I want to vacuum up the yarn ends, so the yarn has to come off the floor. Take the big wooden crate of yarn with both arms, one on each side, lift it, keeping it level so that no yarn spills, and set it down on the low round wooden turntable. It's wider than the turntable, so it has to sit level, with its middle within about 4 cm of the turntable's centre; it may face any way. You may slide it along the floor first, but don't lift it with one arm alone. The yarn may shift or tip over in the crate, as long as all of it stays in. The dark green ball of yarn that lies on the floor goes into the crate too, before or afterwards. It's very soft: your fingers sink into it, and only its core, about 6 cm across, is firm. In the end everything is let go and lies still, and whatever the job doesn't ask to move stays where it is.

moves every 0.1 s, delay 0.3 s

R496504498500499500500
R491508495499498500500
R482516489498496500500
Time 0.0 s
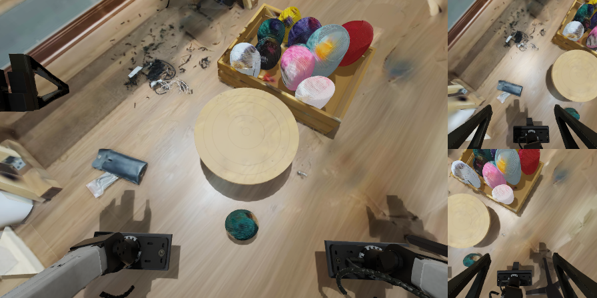C572 R607561289502589545600499497093 L429558293501586551600500497093

R473518485499494500500
R476514486501495500500
R477514487501496500500
R476516488501496499500
R472522486500495499500
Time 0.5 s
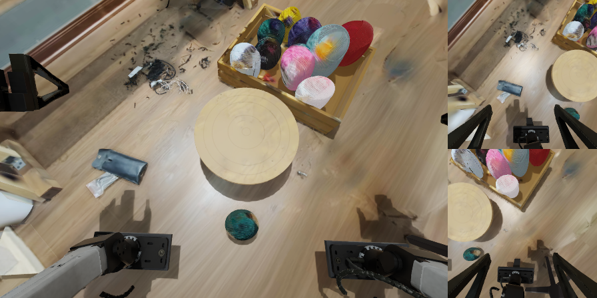C572 R599568284498592540600500505093 L429558293501586551600500497093

R480515489
R481514490501498500500
R478516490501498500500
R472522486499495500500
R480516490
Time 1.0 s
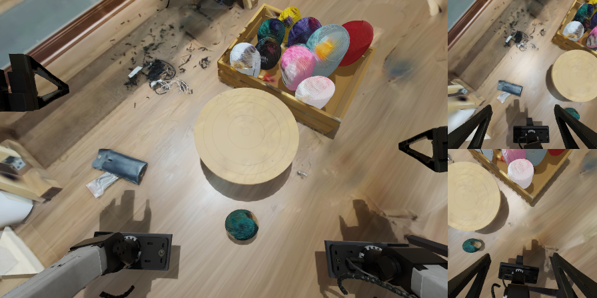C572 R589576279495593537599499514093 L429558293501586551600500497093

R481515491501499500500
R478517490501498500500
R472522485500496500500
R480516490
R481516492501500500500
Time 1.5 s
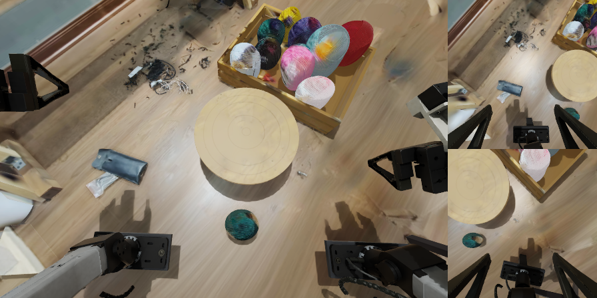C572 R578586273493594533597499524093 L429558293501586551600500497093

R479517491501499500500
R473522487500497500500
R480516491
R480516492501500501500
R477518492501499500500
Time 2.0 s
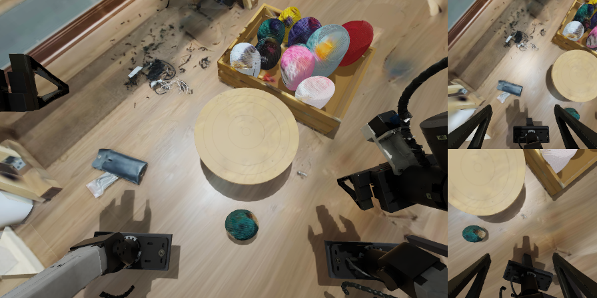C572 R568595266491595529594499534093 L429558293501586551600500497093

R472524487499497499500
R479519492
R479519493500500500500
R476520492500499500500
R471525488500496500500
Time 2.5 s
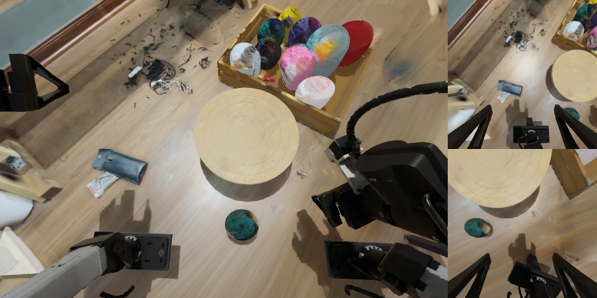C572 R558604260490596525591498542093 L429558293501586551600500497093

R478519491
R477518492500498500500
R474519492500498500500
R470525488499496499500
R478520491
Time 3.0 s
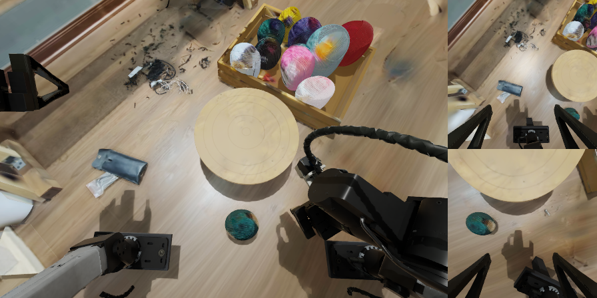C572 R550612255489597522588499548093 L429558293501586551600500497093

R477519491500498500500
R474520490500497500500
R470526487499495499500
R477520491500497500500
R475519491500497501500
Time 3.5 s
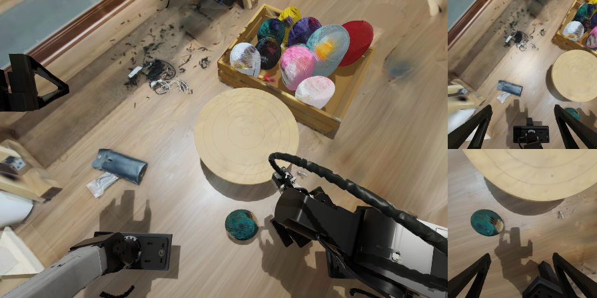C572 R539621249490598519583498555093 L429558293501586551600500497093

R472519489499496501500
R469524486498495500500
R472517489499496501500
R471511491499497503500
R473508492499497503500
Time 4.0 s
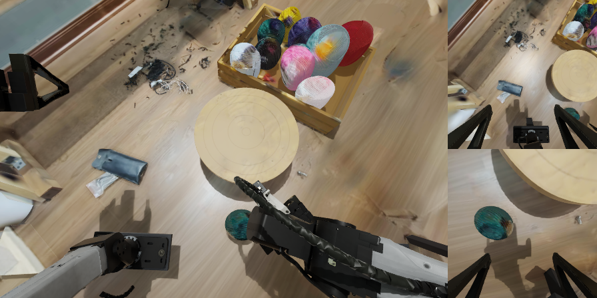C572 R530632244493599516578496562093 L429558293501586551600500497093

R476509492498497502500
R480509492
R483506493499498501500
R485504493
R489502495
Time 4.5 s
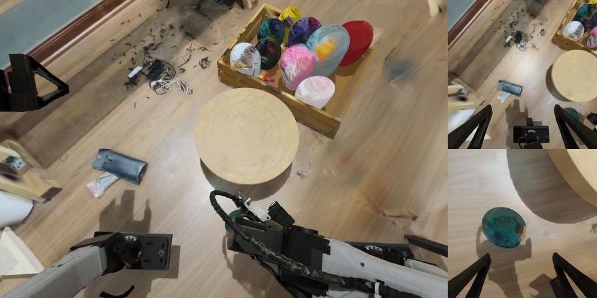C572 R523638241491599514575497566093 L429558293501586551600500497093

R491502496499500500500
R491503496
R490504495498499500500
R490504494
R491503495
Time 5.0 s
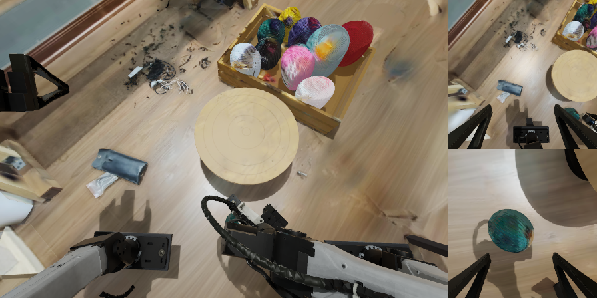C572 R520640239490599514574498568093 L429558293501586551600500497093

R492501496
R494500497
R496499498
R496499498
R496499498
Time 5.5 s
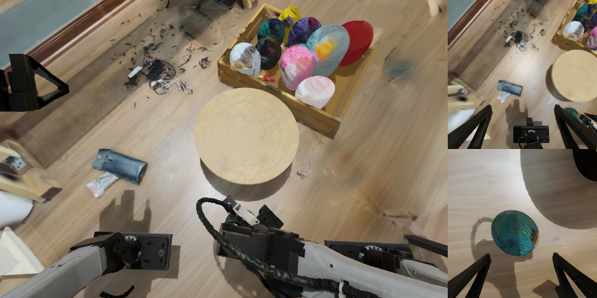C572 R518641238490599513573498569093 L429558293501586551600500497093

R496499498
R497499498
R497499498
R498500498
R499500498
R499500498
R499500498
R499500498
R499500498
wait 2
R502501499
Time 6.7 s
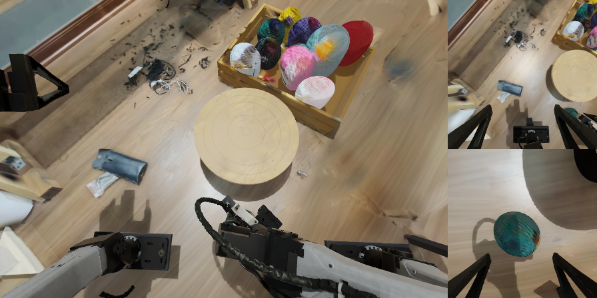C572 R517641238489599513573499569093 L429558293501586551600500497093

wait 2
R500506500
R499511501
R498522501
R496529502
R494534502
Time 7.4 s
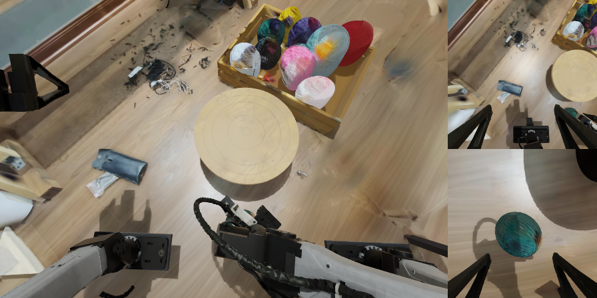C572 R516642238490599512573499568093 L429558293501586551600500497093

R495536502
R495530502
R495524502
R496513502501500502460
R499507502501500502460
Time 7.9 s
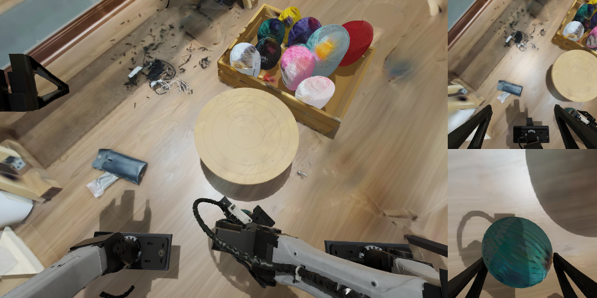C572 R516653238493599512573497568093 L429558293501586551600500497093

R501503501501500501460
R501502501501500501460
R502503501500500500460
R503503501500500500460
R503502501500500500460
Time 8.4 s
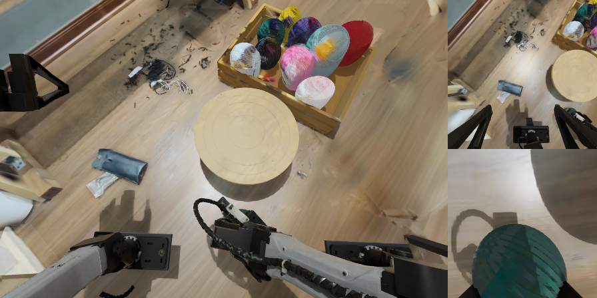C572 R514658238491599512573498568050 L429558293501586551600500497093

R505494501500501500490
R506487501500503501490
R512468504500508502490
R516449507501513503490
R527441516501516503490
R539444524501518502490
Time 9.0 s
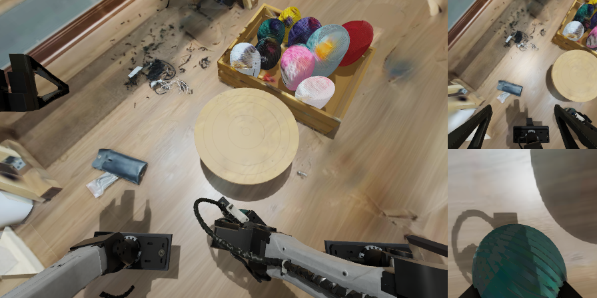C572 R514657238491599512574499567050 L429558293501586551600500497093

R554455533500520499490
R561462534500519497490
R561464534500518498490
R559463533500517499490
R553471530500514499490
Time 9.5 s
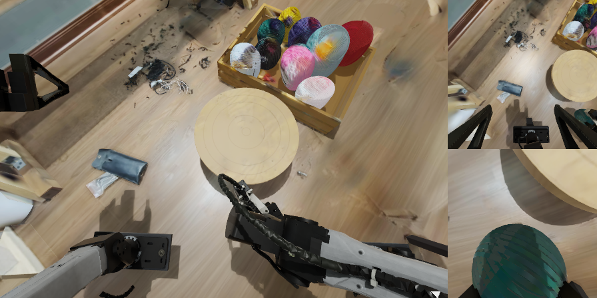C572 R522635246486598515586504551050 L429558293501586551600500497093

R548480525500510498490
R542487521499508498490
R540491523499507499490
R538494525500507500490
R536495527501506501490
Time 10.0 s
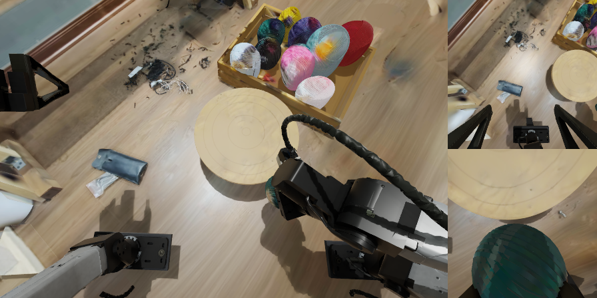C572 R543622262490598519597505525050 L429558293501586551600500497093

R524497518
R523497519502502501490
R525496522502503501490
R530496529503506502490
R522496524503504502490
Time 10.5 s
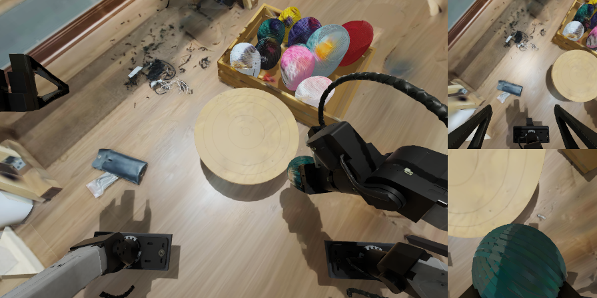C572 R555621272493598518599505512050 L429558293501586551600500497093

R519495526504503502490
R520495531504504502490
R526494537505506503490
R520494530505504502490
R519494529505503502490
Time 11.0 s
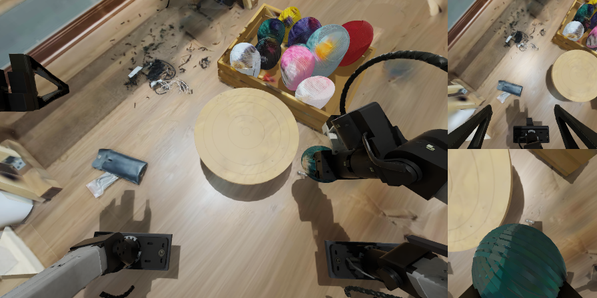C572 R566621280494598518600506500050 L429558293501586551600500497093

R521494531505504502490
R527495537505506502490
R522495531505505501490
R521495530506504501490
R523494532506505501490
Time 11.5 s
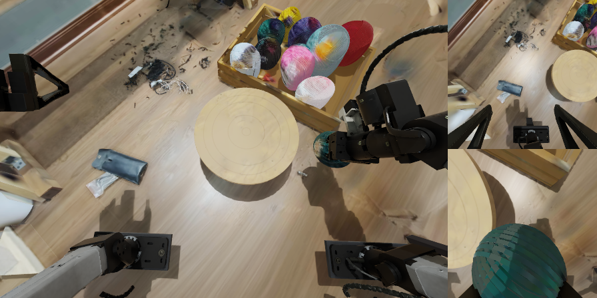C572 R576621291495598520599508487050 L429558293501586551600500497093

R528494537506507502490
R523494531505505501490
R522494531505505501490
R524495531505506501490
R529495536505507501490
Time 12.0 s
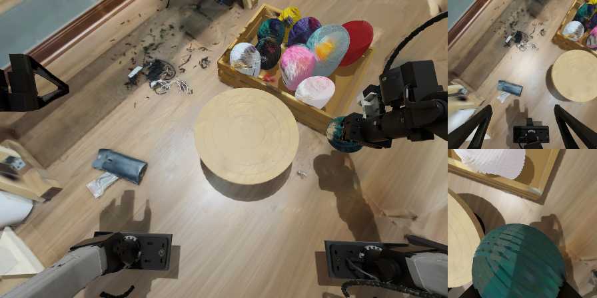C572 R585621301496597522597509477050 L429558293501586551600500497093

R525496528504506500490
R524495529505506500490
R524495531505506500490
R529496537505509501490
R524497528504507501490
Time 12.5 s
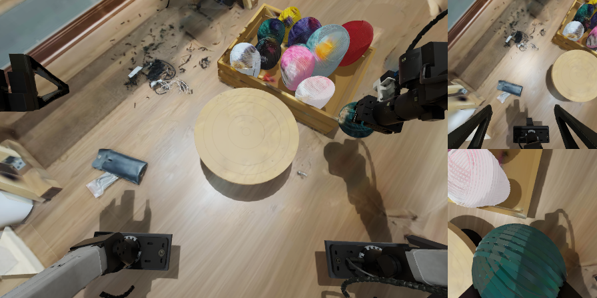C572 R595621312498597524594510467050 L429558293501586551600500497093

R519500530503508501490
R514502534503509501490
R515503542504511501490
R513506543503512500490
R512507543503513500490
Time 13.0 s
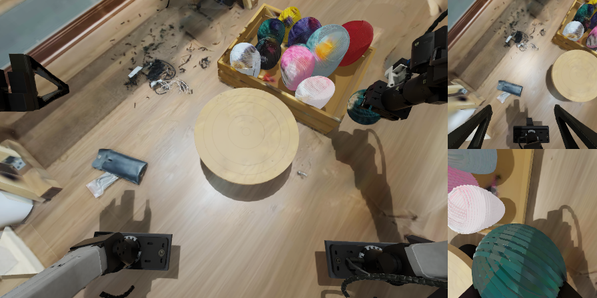C572 R603621323500596527590512458050 L429558293501586551600500497093

R512507544503514500490
R510505529502511499490
R510505525502510499490
R510504522501509498490
R509504526502509498490
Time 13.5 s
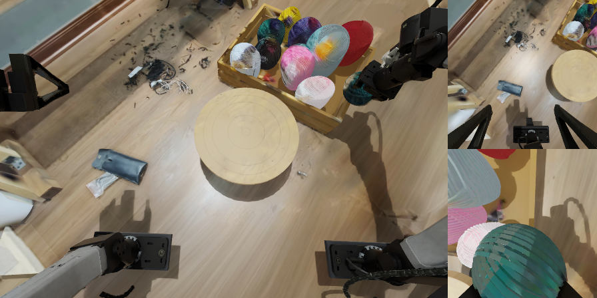C572 R605625343501595530583516446050 L429558293501586551600500497093

R508505523501508498490
R507505517500507498490
R506503513500506498490
R506502510500505498490
R506501508500504498490
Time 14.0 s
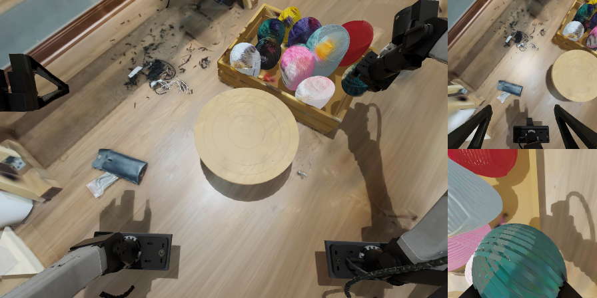C572 R607628351504595531578517439050 L429558293501586551600500497093

R505501509500503497490
R505502509500503497490
R505503509501503497490
R505503507500503498490
R506501504500502498490
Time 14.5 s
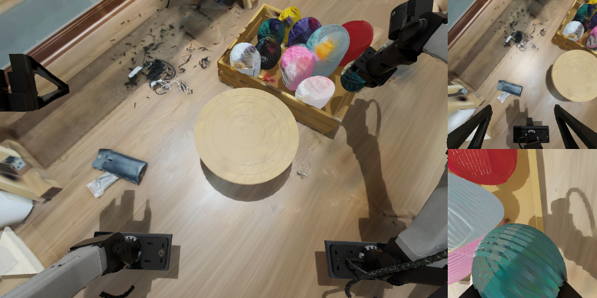C572 R607628355505595531575517436050 L429558293501586551600500497093

R506500503501502497490
R505499501501501497490
R505499501501501497490
R505499501
R505500501
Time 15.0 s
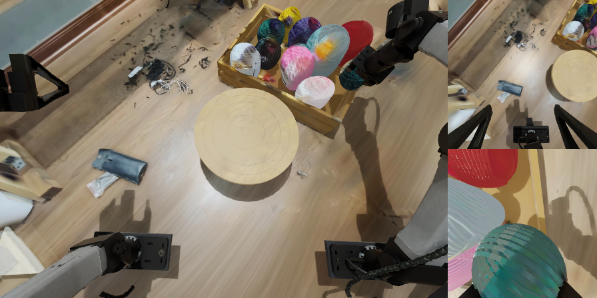C572 R607629357505595531574517435050 L429558293501586551600500497093

R505500501
R505499501
R505499501
R505499501
R505499501
R505499501
R504499501
R503500501
R503500501
R502499502
R502499502
R502499502
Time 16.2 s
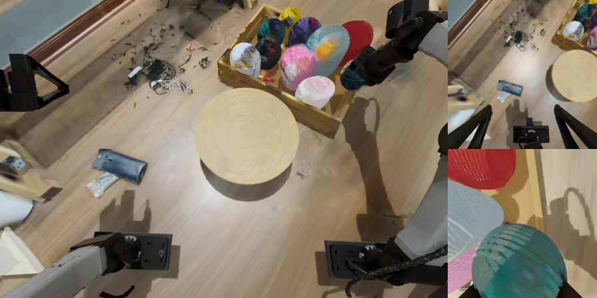C572 R608629357507595531574516434050 L429558293501586551600500497093

R502499502
R502499502
R502499502
R502499502
R502499502
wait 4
R499506502 L503503504501501500460
R497512504 L505506509501501500460
R494523508 L511513520503503500473
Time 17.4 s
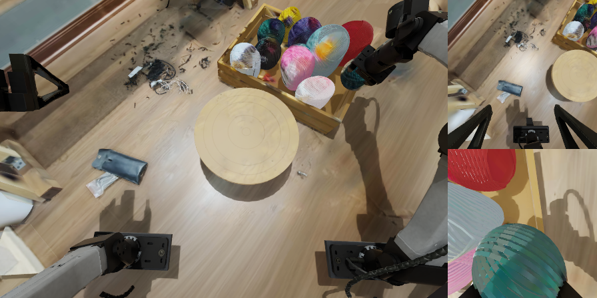C572 R609629358508595531574516434050 L429558293501586551600500497093

R492534511 L515518529504504500493
R492533510 L512516528505503500500
R493527510 L512515532506502500500
R495516513 L513515535508502500500
R496511517504501500490 L517518539508504500500
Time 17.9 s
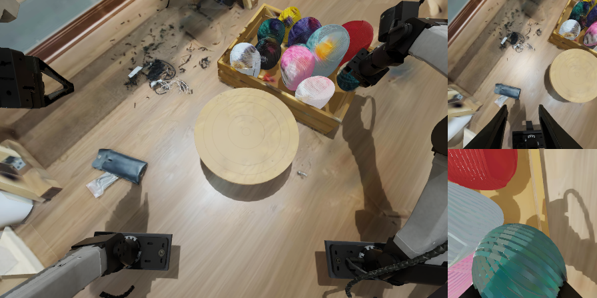C572 R607636359508595531574515434050 L433563298505586551600499491048

R497508514503501500490 L511513531506502500500
R497512510 L510512533507502500500
R498514507 L512512534508502499500
R498515508 L517518538508504499500
R498511507 L512514530506502499500
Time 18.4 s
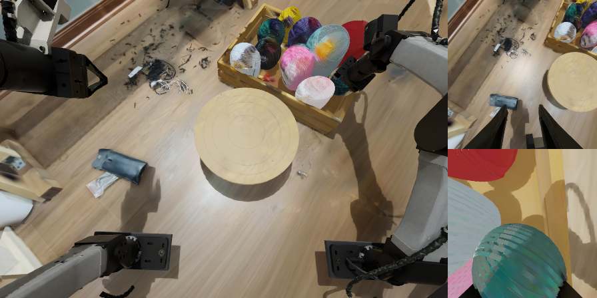C572 R606644361508595530574515434050 L439571310509583555599500485048

R498511507 L512513532507502499500
R497512508 L514512534508503499500
R497515509 L518517538508504499500
R497513507 L514515530506503499500
R497511506 L514515530506503498500
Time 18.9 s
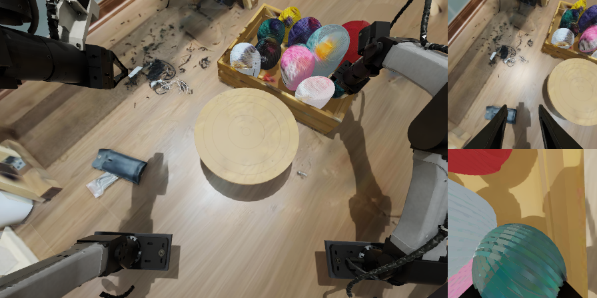C572 R605648362508595530574515434050 L444577319512580559598500481048

R498507506 L515513533508504498500
R498506507 L520517538508505498500
R498507506 L517515529506505498500
R498506505 L517514529506505498500
R498503505 L518513531507505497500
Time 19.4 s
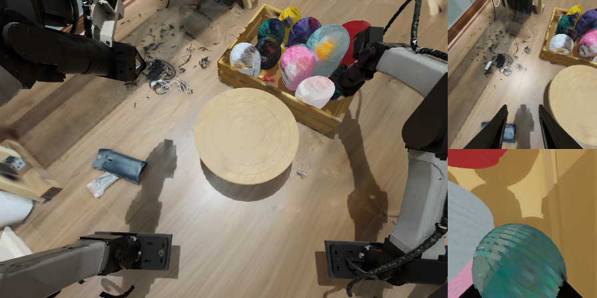C572 R605653363508595530574515434050 L450584331515577563597501476048

R499500505 L522517537508506497500
R499500505 L518513529506506497500
R499500504501500500522 L518510530507506497500
R499500504501500500522 L519506533509506497500
R499501504501500500520 L523509540510507497500
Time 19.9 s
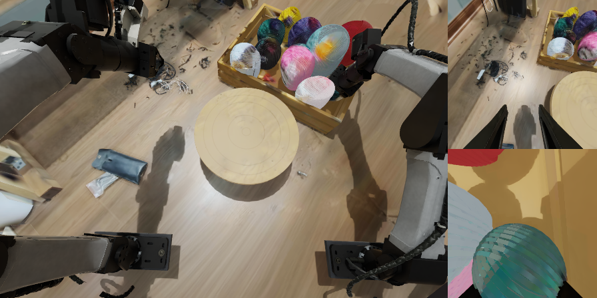C572 R605654363508595530574515434050 L456594341520574564596500471048

R501502501 L520505532509506498500
R502502501 L520504533509507497500
R502502501 L520502535510507497500
R502502501 L523506542511508497500
R502502501 L519506531508506497500
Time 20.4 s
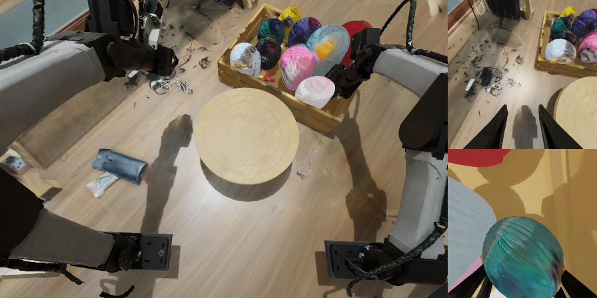C572 R604654364508595531574515435071 L461602351525572565594499466048

R502496500 L520507530508506497500
R502490499501501500500 L521506533508507497500
R501485498 L525507541510508496500
R501485498 L520506531508507497500
R503474497503500497500 L520509528507507497500
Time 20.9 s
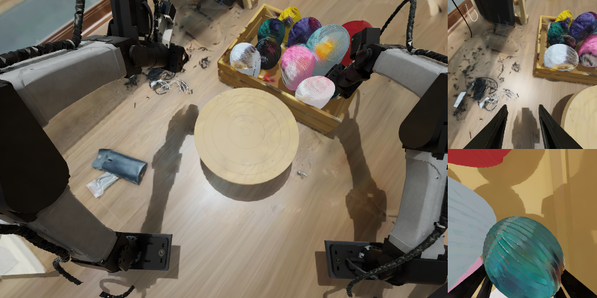C572 R604653364508595531574515435071 L468609363531567568592499460048

R504464496504499495500 L522509530507507497500
R506455494505499494500 L525510538509507496500
R510454495508498490484 L529517536508507497500
R512458494510496487484 L530521532506507497500
R512464495511496486490 L529518528506506498500
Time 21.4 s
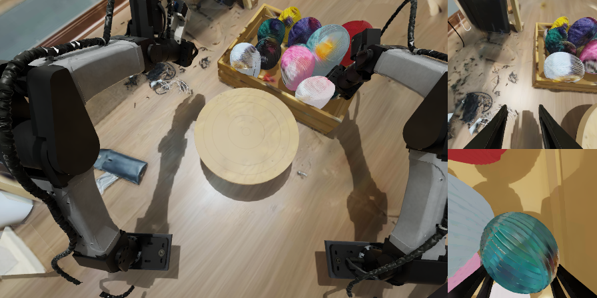C572 R604651361510594531574513434071 L474615375537561570589499454048

R513466498513495484500 L530518525505505498500
R512466502514494484500 L530517522505504498500
R511466503514494485500 L528516519504503498500
R512469505511496488500 L520512513503502498500
R514473505511497488500 L515510510
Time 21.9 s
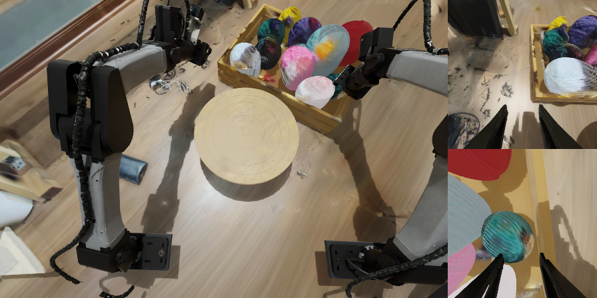C572 R608643356522589539578508439055 L484625386542558570586499449048

R516476504510497488500 L512508510
R517478500510497488500 L512507512
R519478500508498488500 L512509510
R521478499507499489500 L511510508
R523479499506501489500 L509510506
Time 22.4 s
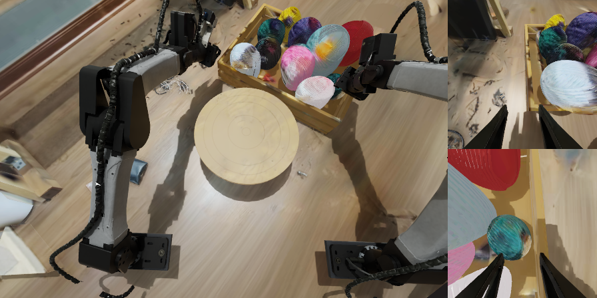C572 R609640356527583549583506444054 L491630389544557570585499447048

R524480497506501489500 L507509506
R524481498507501490500 L506509505
R518480500508499491500 L506510505
R512478504508498493500 L505510503
R508476506508498495500 L504509502
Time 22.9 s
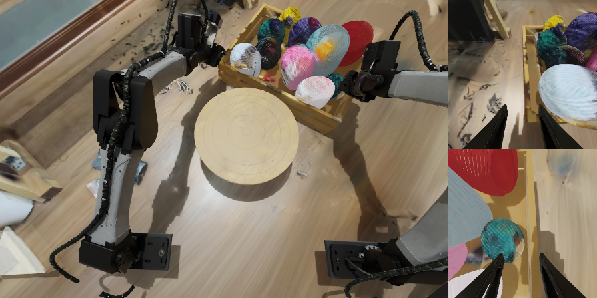C572 R613640354533578553584501446054 L494632391545555570584500446048

R506474508508499496500 L502508501
R505476506507499497500 L501507501
R505478505506499498500 L501506501
R504480504505499498500 L501506501
R504480504504500498500 L501506501
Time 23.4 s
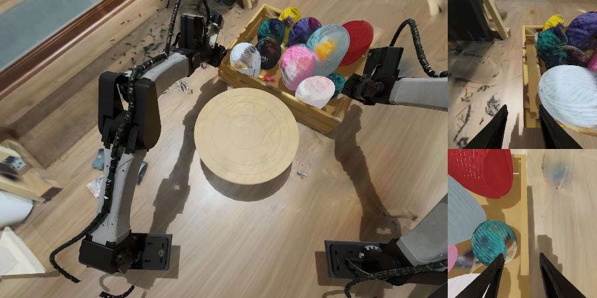C572 R616640354536574556585498447054 L496633392545555570584500446048

R504480504504500498500 L501507501
R504481504504500498500 L501507501
R503481504504500499500 L501506501
R503481504504500499500 L501506501
R503481504504499499500 L501506501
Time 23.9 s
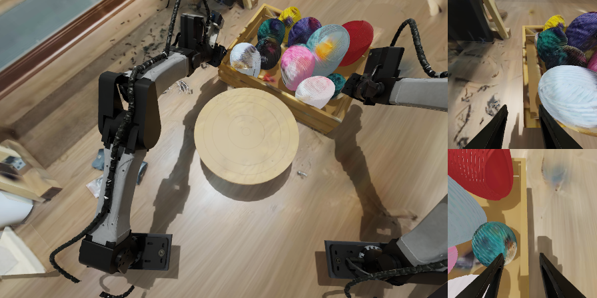C572 R616639354537574556585498447054 L496633392545555571584500446048

R503481504504499499500 L501506501
R503481504504499499500 L501507501
R503481504504500499500 L501506501
R503481504504500499500 L501505500
R503483504504500499500 L501502500
R503486503503500499500
R503488502
R503488503
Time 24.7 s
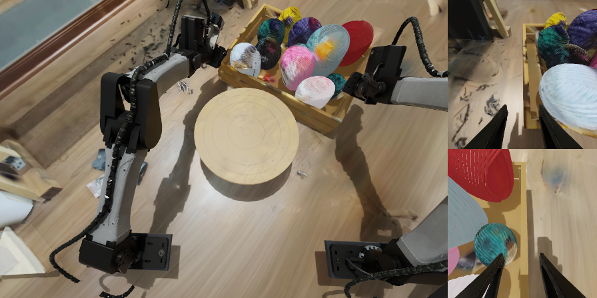C572 R616638354537573557585498447054 L496634392545555570585499447048

R503488502
R503488502
R503488502
R503488502
R503488502 L500502500
R502489502
R501493501
R500498500
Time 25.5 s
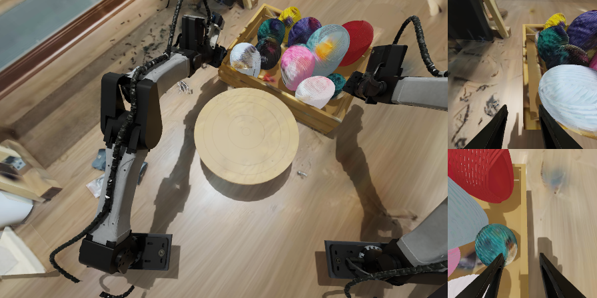C572 R616637354537573558585498447054 L496634392545555571585499447048

hold
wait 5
R502504503500500500493 L502503501500500501490
R504508506500500500493 L505506503499500501490
R508516510500500500495 L508512505499500501495
R511523514 L511518505
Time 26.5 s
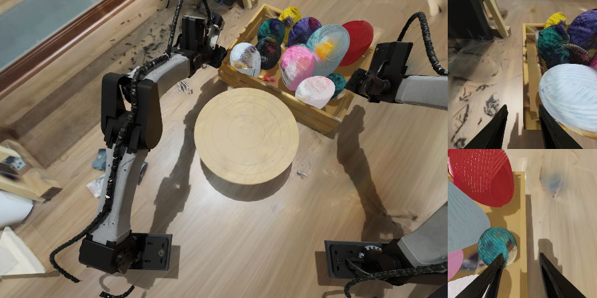C572 R617634355538571559585499447053 L496635392544555570585499447045

R510529514 L509523502497500501500
R507533510 L505523500497499501500
R502532507 L501521499497499501500
R500529508 L499518501
R499525508 L499513502
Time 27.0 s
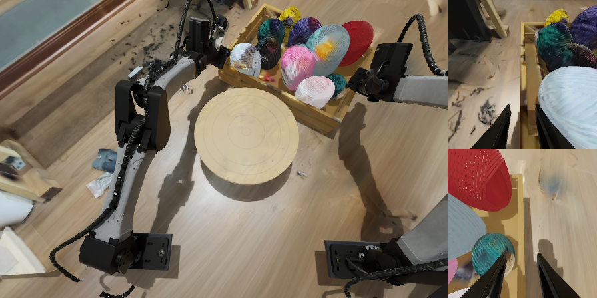C572 R620638357539570559584498446047 L500640395544556570585500447038

R499522507 L499516500
R499514506 L498513497
R499507505 L499511496
R499504505499498502481 L499510496498500501490
R499503504499498502481 L498510496497500501490
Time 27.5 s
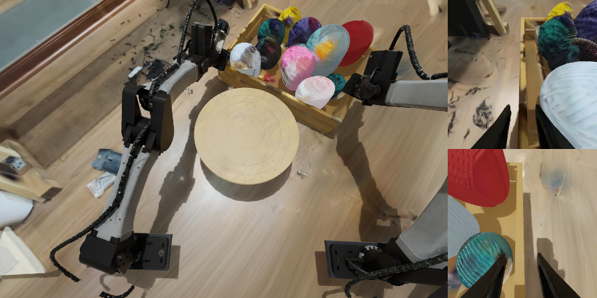C572 R621643358539570559584498446047 L500642396544555571585500447038

R499503504499498502481 L498509496497500501486
R498504504499499502491 L498507496498500501491
R498504504499498502488 L498506496498500502488
R498504504499498502492 L497505496498500502492
R498504504499498502492 L497505497498500502493
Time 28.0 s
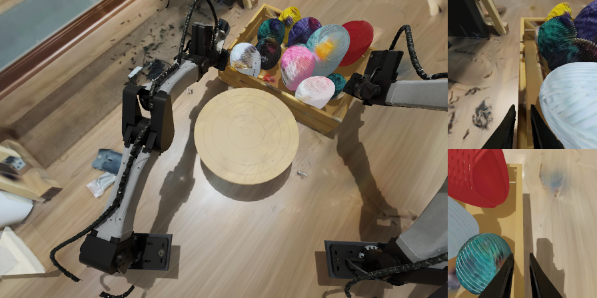C572 R621643358539570559584498447023 L501642396544555571585500447022

R498504504 L498505496
R497504504499499502489 L498505495497501501489
R498505502499499502491 L499505495497501501491
R497505502499499502493 L500505495497501500493
R497505502499499502493 L499505495497501500493
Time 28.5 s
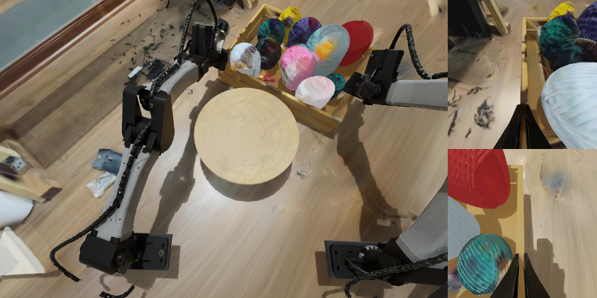C572 R621642359539570560585498447008 L500642396542555572586501448008

R498505502499499502493 L499505495497501500493
R498505502 L500505495497501500493
R497505502 L499505495497501500493
R497505502 L499505495497501500493
R498505502 L499505495497501500493
R498505502 L499505495497501500493
R497505502 L499505495497501500493
R497505502 L499505495497501500493
R497505502 L499505495497501500493
R498505502 L500505495497501500493
R497505502 L500505495497501500493
R497505502 L500505495497501500493
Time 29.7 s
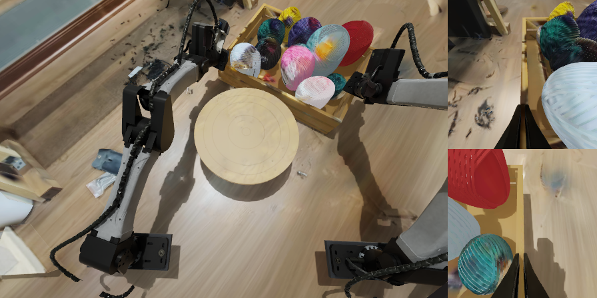C572 R621642359538571560585499447008 L500642396543555572586501448008

R498505501 L500505495497501500493
R498505502 L500505495497501500493
R498505502 L499505495497501500493
R497505502 L500505495497501500493
R497505502 L500505495497501500493
R498505501 L500505495497501500493
R497505502 L500505495497501500493
R497505501 L500505495497501500493
R497505501 L500505495497501500493
R497505501 L500505495497501500493
R497505501 L500505495497501500493
R495491514505497500493 L492488502502498500493
R492476525511495500493 L485471509507495499493
R489471535513492500493 L480471505507492499493
R486465544515490500493 L477470503507490499493
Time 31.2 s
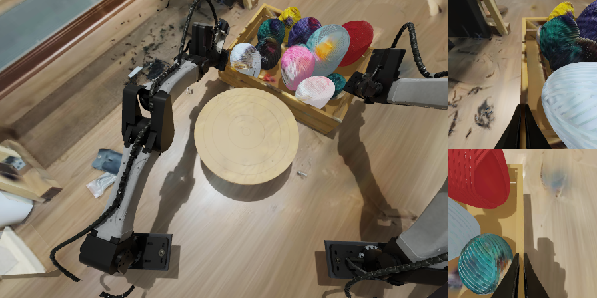C572 R621642359538571559585499447008 L500642396543555572586501448008

R483465550515488499493 L473471498507487499493
R480465553515487499493 L472472495507486499493
R478465554515486499493 L472472492507485499493
R476465554515485499493 L473472492507485499493
R475465553515485499493 L475473492507485499493
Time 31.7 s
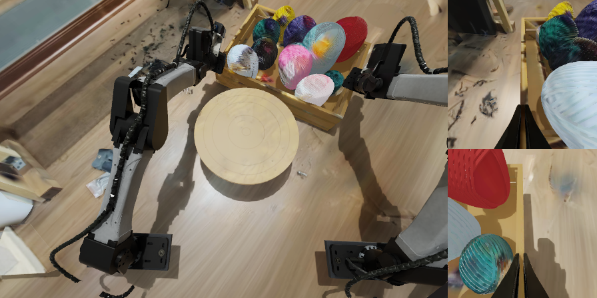C572 R620642365532571562589500454008 L496642392538555574589501454008

R474465552514485499493 L477473491507485499493
R473465552514485500493 L479474489506485500493
R471465551514485500493 L480474489506485500493
R472465548514486500493 L482475490506486500493
R473465544514486500493 L483475492506487500493
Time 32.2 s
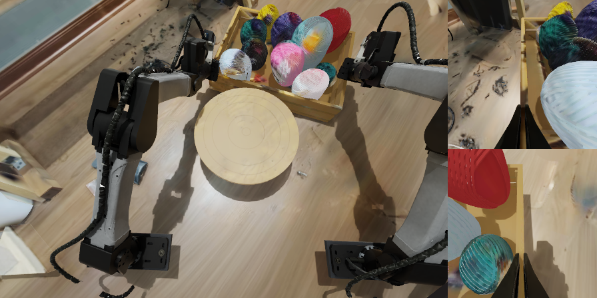C572 R614642377522571567595500469008 L488642384526555580595500469008

R479472534512489500493 L488476495506490500493
R484478526509492500493 L491477498506492500493
R491488515505496500493 L495478502506495500493
R497498506502498500493 L497479503505496500493
R498498504502499500523 L498479505505497500523
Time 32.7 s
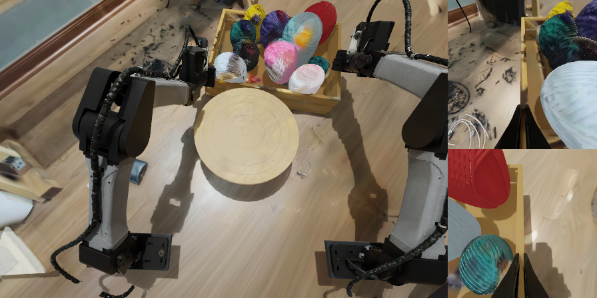C572 R609642387513571569598500481008 L483642377516555582598500481008

R497498504502499500523 L498479505505497500523
R497498504502499500518 L498479505505497500517
R498499503 L499479505505498500500
R498500503 L499479505505498500500
R498500503 L499479505505498500500
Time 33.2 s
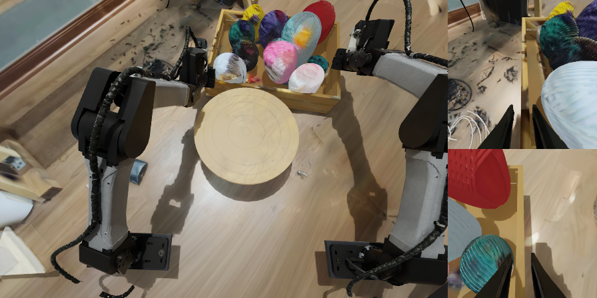C572 R609642388512571569598501482030 L482642377514555582599501483030

R499501501 L500482507503498500500
R500503500 L501485509500498501500
R501506497502500499500 L502491513494499501500
R501509495 L504496517490499502500
R501512494 L504506517487500502500
R502507499 L502525511483501503500
R501504503503500499500 L499542501482501503500
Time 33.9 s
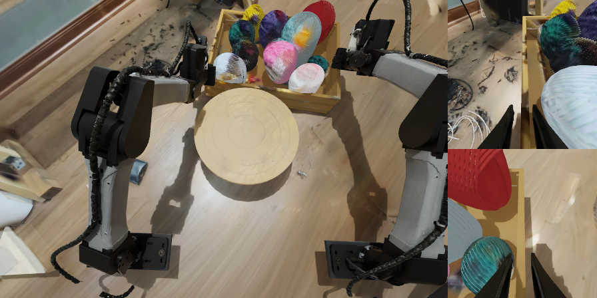C572 R609643388512570570598501483030 L483639379513557581599501484030

R501507504 L499545497484501503500
R501509502 L497534495489500502500
R500512501 L498522500494500501500
R501514501 L498512504
R501513501 L499507507
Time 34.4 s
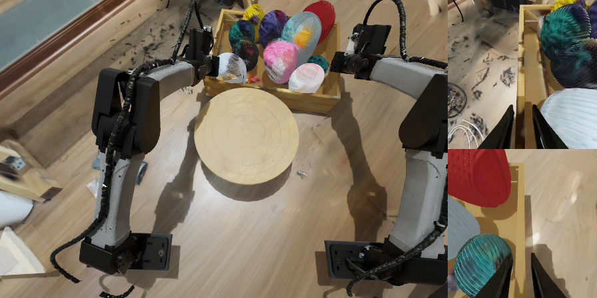C572 R608644388512569571599500483030 L485643384512568572598501483030

R500511501 L498506506
R500501501 L498499504
R501493501 L498491504
R501493501 L498490505
R501495500 L498489506
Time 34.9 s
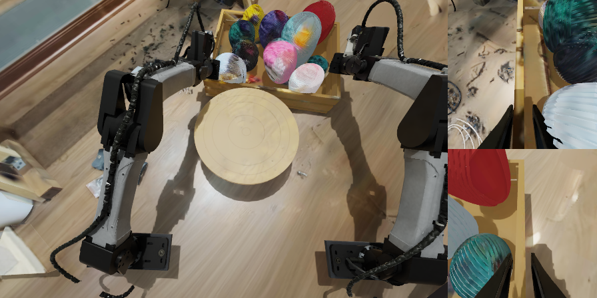C572 R608646388512569571599500483030 L485646383512571570598501482030

R500495500 L499488508
R500496500 L499488508503500499500
R500496500 L499488508503500499500
R501496500 L499488509503500499500
R501496500 L499488509503500499500
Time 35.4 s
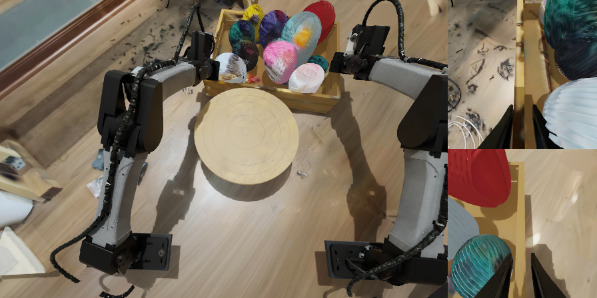C572 R609645388512569571599500483030 L485647382511573568598501482030

R500496500 L499488509503500499500
R501496500 L499489508503500499500
R501496500 L499489508503500499500
R500496500 L499489508503500499500
R501496500 L499489508503500499500
R501496500 L499489508503500499500
R500496500 L499489508503500499500
R501496500 L499490507503500499500
R501496500 L498494505
R501496500 L498497503
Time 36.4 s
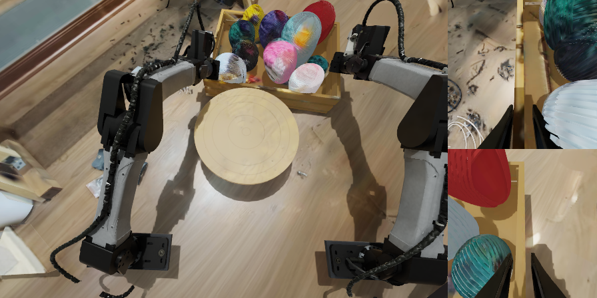C572 R609645388512569571599500483030 L485646383512572568598501482030

R500496500 L498497503
R500496500 L499497503
R500496500 L499497503
R500496500 L499497503
R500496500 L498497503
R500496500 L499498502
R500496500 L499498502
R500496500 L499498502
R500496500 L499498502
R500496500500500500490 L498498502501499499490
R500496500500500500490 L498498502501499499490
R499495501500500500486 L498498502501500500487
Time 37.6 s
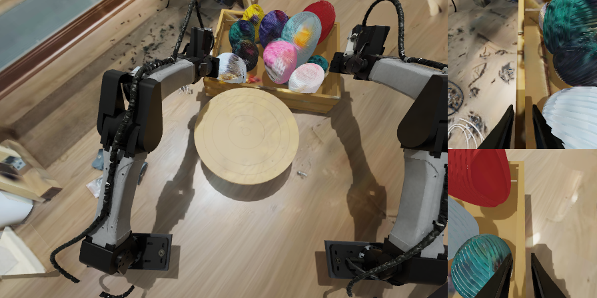C572 R609645388512569571599500483030 L485645384512571569598501482030

R499495501501500500492 L498498502501500500492
R499494502501500500492 L499498502501500500493
R500495502 L500497502
R500495502501500500490 L500497502501500500490
R499494502501500500492 L501497501501500499491
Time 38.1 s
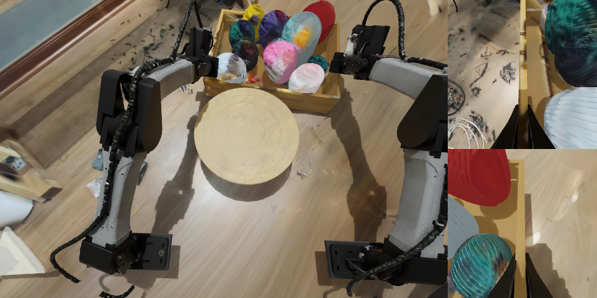C572 R608645388512570570599500483012 L484645384512571569599501483012

R500479507505500498493 L503483506505501499493
R501464513510500498493 L504467512509501498493
R503449519514500497493 L505453517513501497493
R504435524518501496493 L506439522517501496493
R503435524518501496493 L506439522517501496493
R503436524518500496493 L506440522517501496493
R505436524518501496493 L506440521516501496493
R505436524518501496493 L506440521516501496493
R504436524518501497493 L506440522517501496493
R505436524518501496493 L506440522517501497493
R505436524518501496493 L506440522517501497493
R504436524518501496493 L506440521516501496493
R504436524518501496493 L506440521516501496493
R505436524518501496493 L506440522517501496493
R505436524518501496493 L506440522517501497493
R505436524518501496493 L506440522516501497493
R505436524518501496493 L506441521516501496493
R505436524518501496493 L506440522517501496493
R505437523518501497493 L506440522517501496493
R505437523517501497493 L506440521516501496493
R505440523517500497493 L506440522517501497493
R503442523517500497493 L505440522517501497493
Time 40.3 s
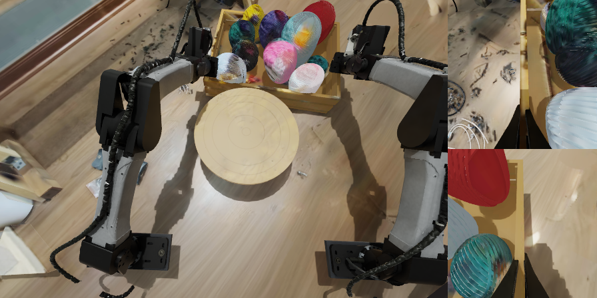C572 R609645388513570570598500482008 L484645384512571569598500482008

R502444523517500498493 L505440522517501498493
R502444523517500498493 L505440522517501498493
R503444523517500498493 L505440522517501498493
R503444523517500498493 L505440522517501498493
R502444523517500498493 L505440522517501498493
R502444523517500498493 L505441521517501498493
R502444523517500498493 L505442521516501498493
R503444524518500498493 L505444521516501498493
R503444524518500498493 L505445522517501497493
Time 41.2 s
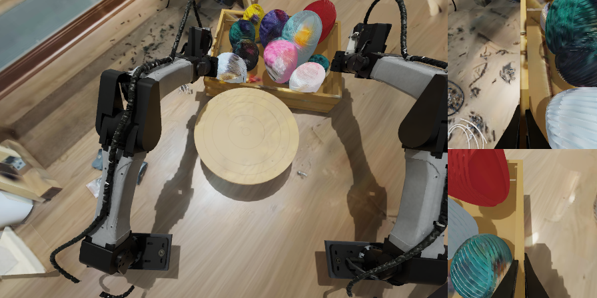C572 R609644388513570570598499482008 L484644384513572569598500482008

R502446524518500497493 L505446522517501497493
R502448524518500498493 L505447522517501497493
R503450524517500498493 L505449522516501497493
R503451523517500498493 L505450521516501498493
R502451523517500498493 L505450522516501498493
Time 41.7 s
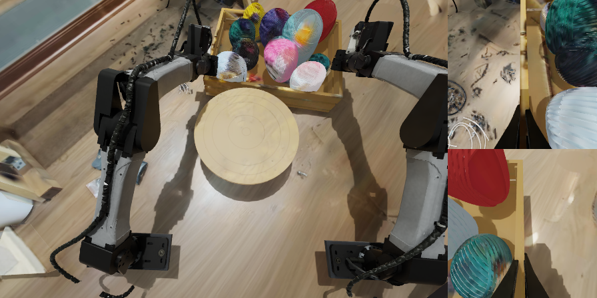C572 R609642388513570570598499482008 L484643384513572569598500482008

R502449523517500498493 L505447521516501498493
R503446523517500498493 L505444521516501498493
R503434522517500498493 L505431520516501498493
R502434522517500498493 L505432521516501498493
R502424522517500498493 L505422520516501498493
R502429523517500498493 L505427522516501498493
R502415521517500498493 L505413520516501498493
R502424520517500498493 L505421519516501498493
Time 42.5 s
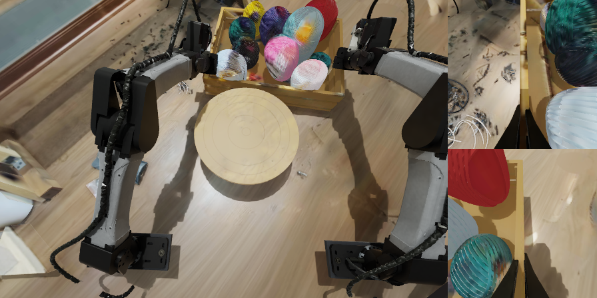C572 R609639387513571569598499482008 L484640383513572568598499482008

R502434519516500498493 L505430518515501498493
R502424517516500498493 L504420516515501498493
R501434517515500499493 L504429516514501498493
R501418513514500499493 L504413512514501499493
R501425515515500499493 L504420513515501498493
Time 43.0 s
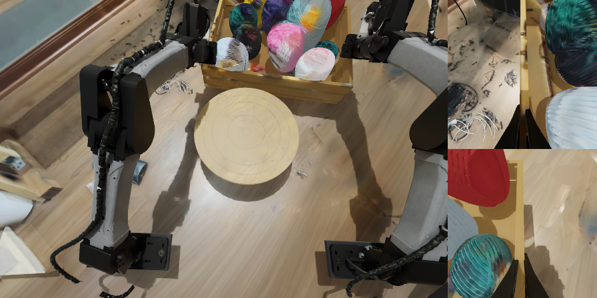C572 R609628388513569571598499482008 L484629384513571569598499482008

R501433515516500499493 L504428514515501498493
R500421513516500499493 L503416513515501499493
R500432513515500499493 L504425513514501499493
R497426505514500499493 L500420504514501499493
R496423498515500498493 L498419496514501498493
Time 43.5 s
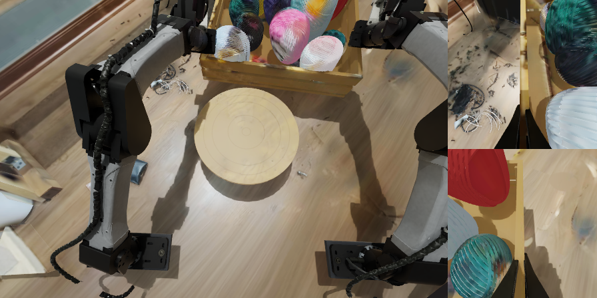C572 R609617388513570571598499482008 L484618384513571569598499482008

R492433484513500499493 L493429481513500498493
R489444475513500499493 L490439473512500499493
R489457477512500499493 L490452475512500499493
R489470481513500499493 L490463480513501499493
R489476485515500499493 L491472483515501499493
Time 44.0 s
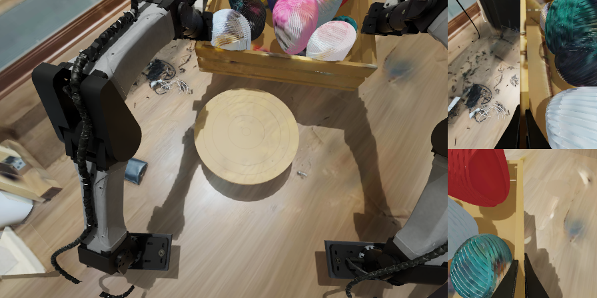C572 R606600379514570570598499482008 L481601375513571569598499482008

R488480481515501499493 L489475480515501499493
R491477492515501499493 L492471491515501499493
R491472493517501499493 L492466493516501499493
R491469492518501499493 L491464493518501499493
R488472483518501499493 L488466483517501499493
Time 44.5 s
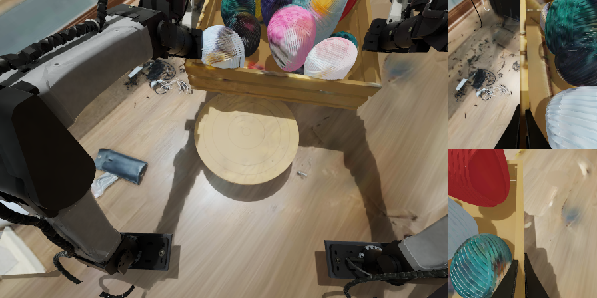C572 R602601364513573567598498483008 L477602359513574565598498483008

R490473492516501499493 L491467490516501499493
R490477492516501499493 L491470491515501499493
R490480491515501499493 L490474490515501499493
R488484481514501499493 L488478481514501499493
R491484489513501499493 L491478488513501499493
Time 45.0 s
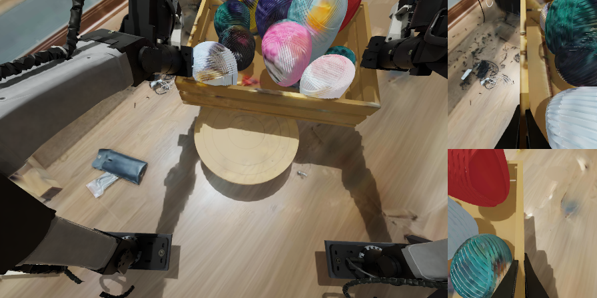C572 R597599350514571569598498483008 L472600346513573567598498483008

R491484489513501500493 L491478489513501499493
R490485488513501500493 L491478489513501500493
R488488480512501500493 L488481481512501500493
R491488488512501500493 L491481488512501500493
R490490488511501499493 L490483488511501500493
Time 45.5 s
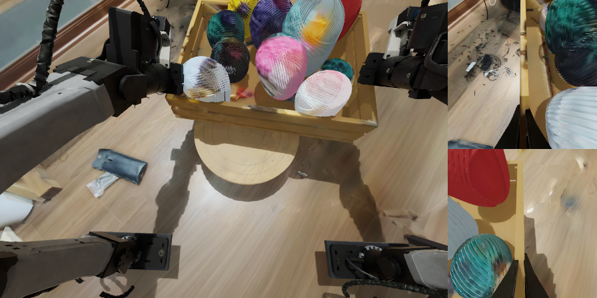C572 R593599338514571569598498483008 L468600334513573567598498483008

R489492485510501499493 L489485486511501500493
R487495477510501500493 L487488478510501500493
R490495485509501499493 L490487486509501500493
R491497485508501499493 L491489486509501500493
R490500482507501499493 L490492484508501500493
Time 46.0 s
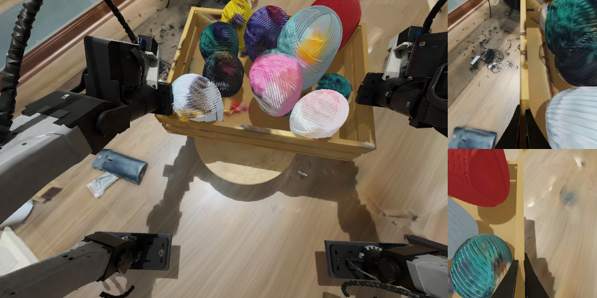C572 R588598324513570571598499483008 L463600320513572569598499483008

R488504474506502499493 L488496476507501500493
R488512471505502500493 L487501474506501500493
R489517472504502499493 L488507476506501500493
R493519481504503499493 L492508485505502500493
R495524487503503499493 L494513491505502500493
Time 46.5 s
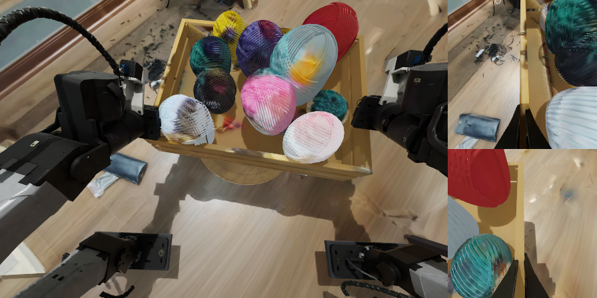C572 R582597311512567573599499484008 L458600306513570570599499483008

R497526490503504499493 L496515496506502501493
R499528491501503498493 L497517497504502501493
R502525494501503497493 L498514500503502502493
R503520498501503497493 L499509504503502502493
R504514502502503497492 L499504507504502502493
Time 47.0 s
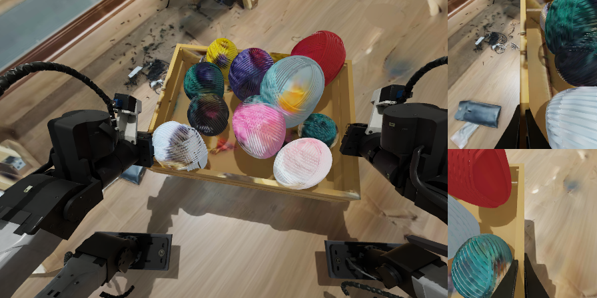C572 R578606299511569571599499485008 L453608294513573567599498484008

R505516500499502496492 L499507504502502502493
R506519498497502496492 L499510502499502503493
R506521496496502495492 L499513500498502503493
R506524494495501495492 L498515499497502503493
R507526493493501495492 L498517497496502503493
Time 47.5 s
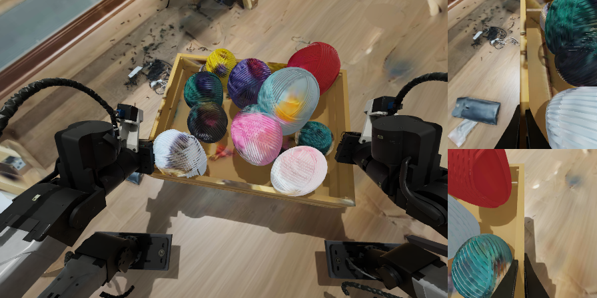C572 R578609297511570571599499485008 L453611291513573567599498483008

R507528491492501495492 L498519495494502504493
R507530490491501494492 L497521493493502504493
R507531489490500494492 L497523492492502504493
R507531489490501494492 L497523492492502504493
R508531489490501494493 L497523492492502504493
R507531489490500494492 L497523492492502504493
R508531489490501494492 L497523492492502504493
R507531489490500494493 L497522492492502504493
R506531488490500494492 L497521491492502504493
R506532488490500495492 L497521489492502504493
R506532488490500494492 L496521489492502504493
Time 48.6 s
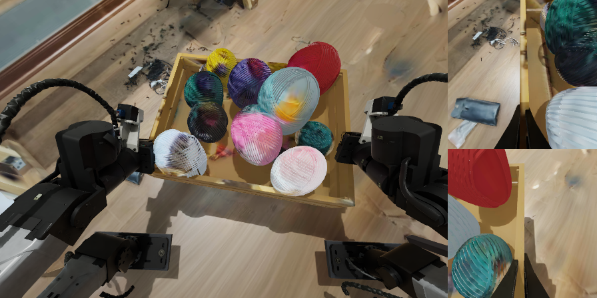C572 R578609297511569571599499485008 L453612292513573567599498483008

R507532488490500494492 L496521489492502504493
R507532488490500494493 L497520489492502504493
R507532488490500495492 L497520489492501504493
R507532488490500495492 L497520489492501504493
R504534488490499496492 L498520489492502504493
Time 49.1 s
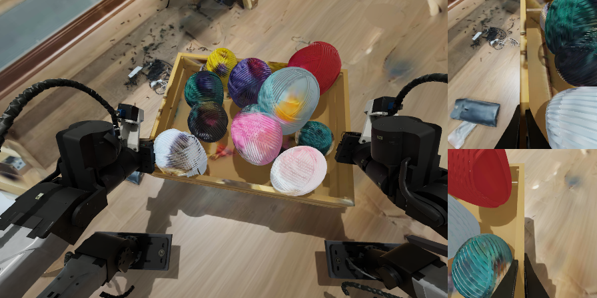C572 R578609297511569571599499485008 L453612292514573567598497483008

R502537487489498497492 L500519488492503504493
R500539487489497498492 L502519488492504504493
R498541486488497499492 L503519488492504504493
R497542486488496499492 L504518487491505503493
R496542485488495500492 L505518487491505503493
R496541486488495499492 L505518487491505503493
R497539486488495499492 L505518487491504502493
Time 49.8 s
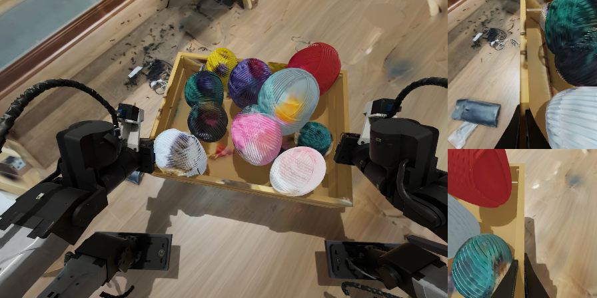C572 R578610297511569572599500485008 L453612292513573568598499482008

R497537486487495498539 L505519487491504502540
R497537486487495498539 L505519486491504502540
R498538485487496498528 L504519487491503501527
R502543482484498497500 L503519487490500499500
R504546479483499496500 L502519487490499498500
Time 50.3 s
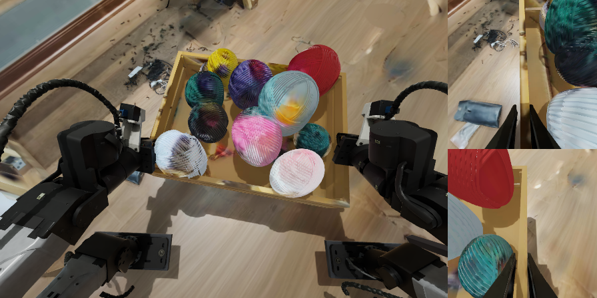C572 R576610298507567574599503487046 L453612292513572568598502479046

R504548478482499495500 L502519487490499498500
R505537479482499495500 L502509489490498498500
R507527481483500495500 L502499490491498498500
R509507485484501495500 L499481493492497497500
R509495487484501494500 L497466496493496497500
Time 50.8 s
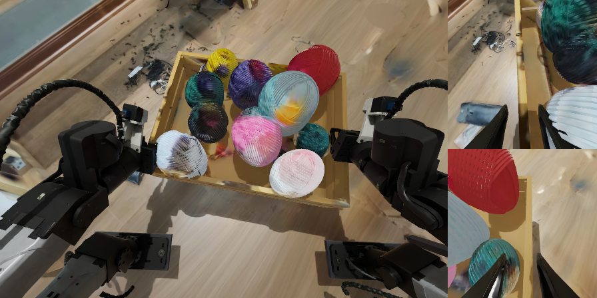C572 R575608299506565576599505489046 L453612292513572568597504477047

R517493484482502493500 L489461495493496497500
R524499481480503492500 L482465493491496497500
R534508476478503491500 L475473489489496497500
R538513474478502492500 L473477487488497497500
R532523475477500493500 L480487487488499496500
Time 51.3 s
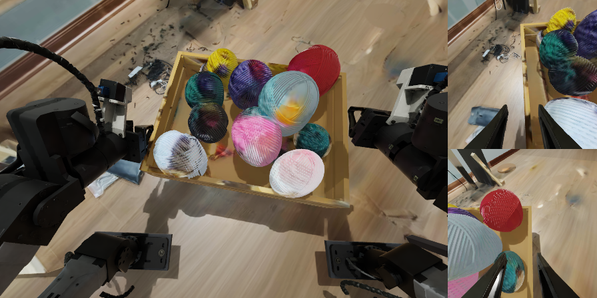C572 R577583302506556583599509487046 L450591297511567574598504481047

R522530479476498494500 L487495487487501496500
R508545485474496495500 L499510486486502495500
R500556489474496497500 L505517487486502494500
R496561491474496498500 L508521488487501494500
R496560493476497499500 L507519490489500494500
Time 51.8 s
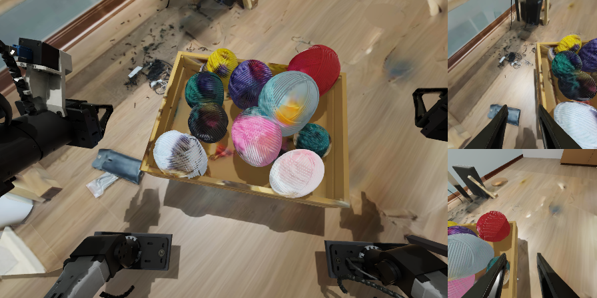C572 R591567298513552585598505482046 L438576298507565575599507485047

R497558494477498499500 L506518491490499494500
R497557494477499499500 L506517492490499493500
R497557494477499499500 L506517492490499493500
R497557494477499499500 L506517492490499493500
R497556495478499499500 L506517492490499494500
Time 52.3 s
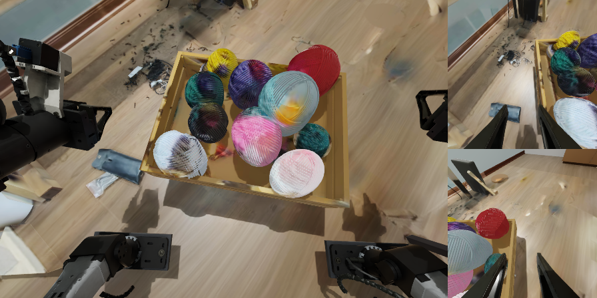C572 R590568297512554583599504484046 L439577297508567574598507483047

R497556495478499499500 L505517492490498494500
R497556495478499499500 L505517492490498494500
R497556495478499499500 L505517492490498494500
R497556495478499499500 L505517492490498494500
R497553495479499499500 L505517492490498494500
R498543494483500500500 L505516492491499494500
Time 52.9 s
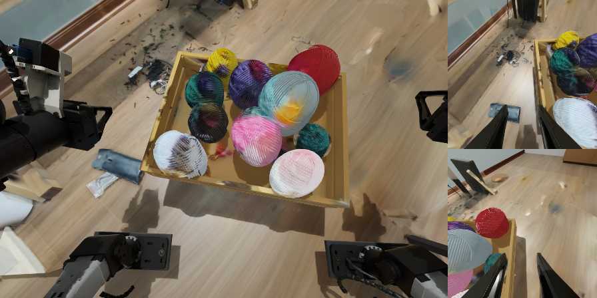C572 R590568297512555583599503484046 L439577297509567574598507482047

R499526494489500500500 L504511494493499495500
R500515496493501501500 L503507496496499497500
R500514497494501501500 L502504497497499498500
R500514498495501501500 L502503498
R500513498495501500500 L501503498
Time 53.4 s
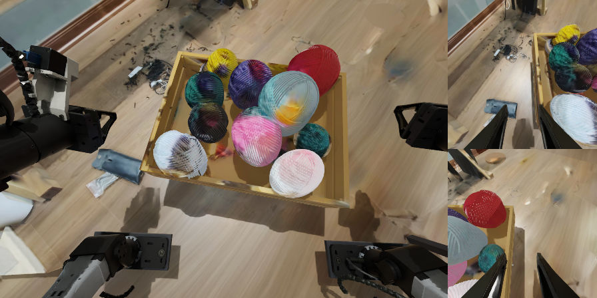C572 R590578296511566575599500485046 L440581295511572569599502483047

R501513498495501500500 L501502499
R501513498495501500500 L501502499
R501513498495501500500 L501502499
R500513498495501500500 L501502499
R501513498495501500500 L501502499
R501513498495501500500 L502502499
R501512498495501500500 L501502499
R500512498495501500500 L501502499
R500512499495501500500 L501502499
R500512499496501500500 L501502499
R500511499496501501500 L501502499
R501511499496501501500 L501502499
R500510499496501501500 L502502499
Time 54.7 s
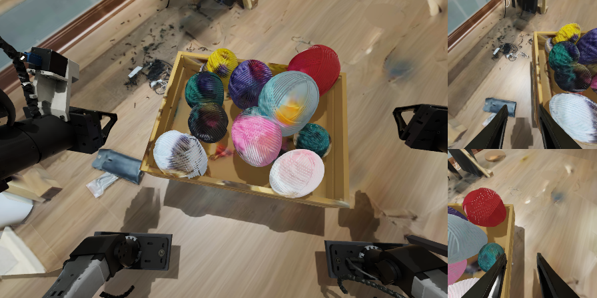C572 R590579296511566574599500485046 L440581295511572568599501484047

R500510499496501500500 L501502499
R500510499496501500500 L501502499
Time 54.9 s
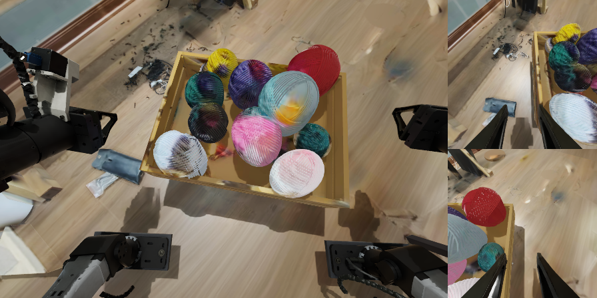C572 R590579296511567574599500485046 L440581295511572568599501484047

done
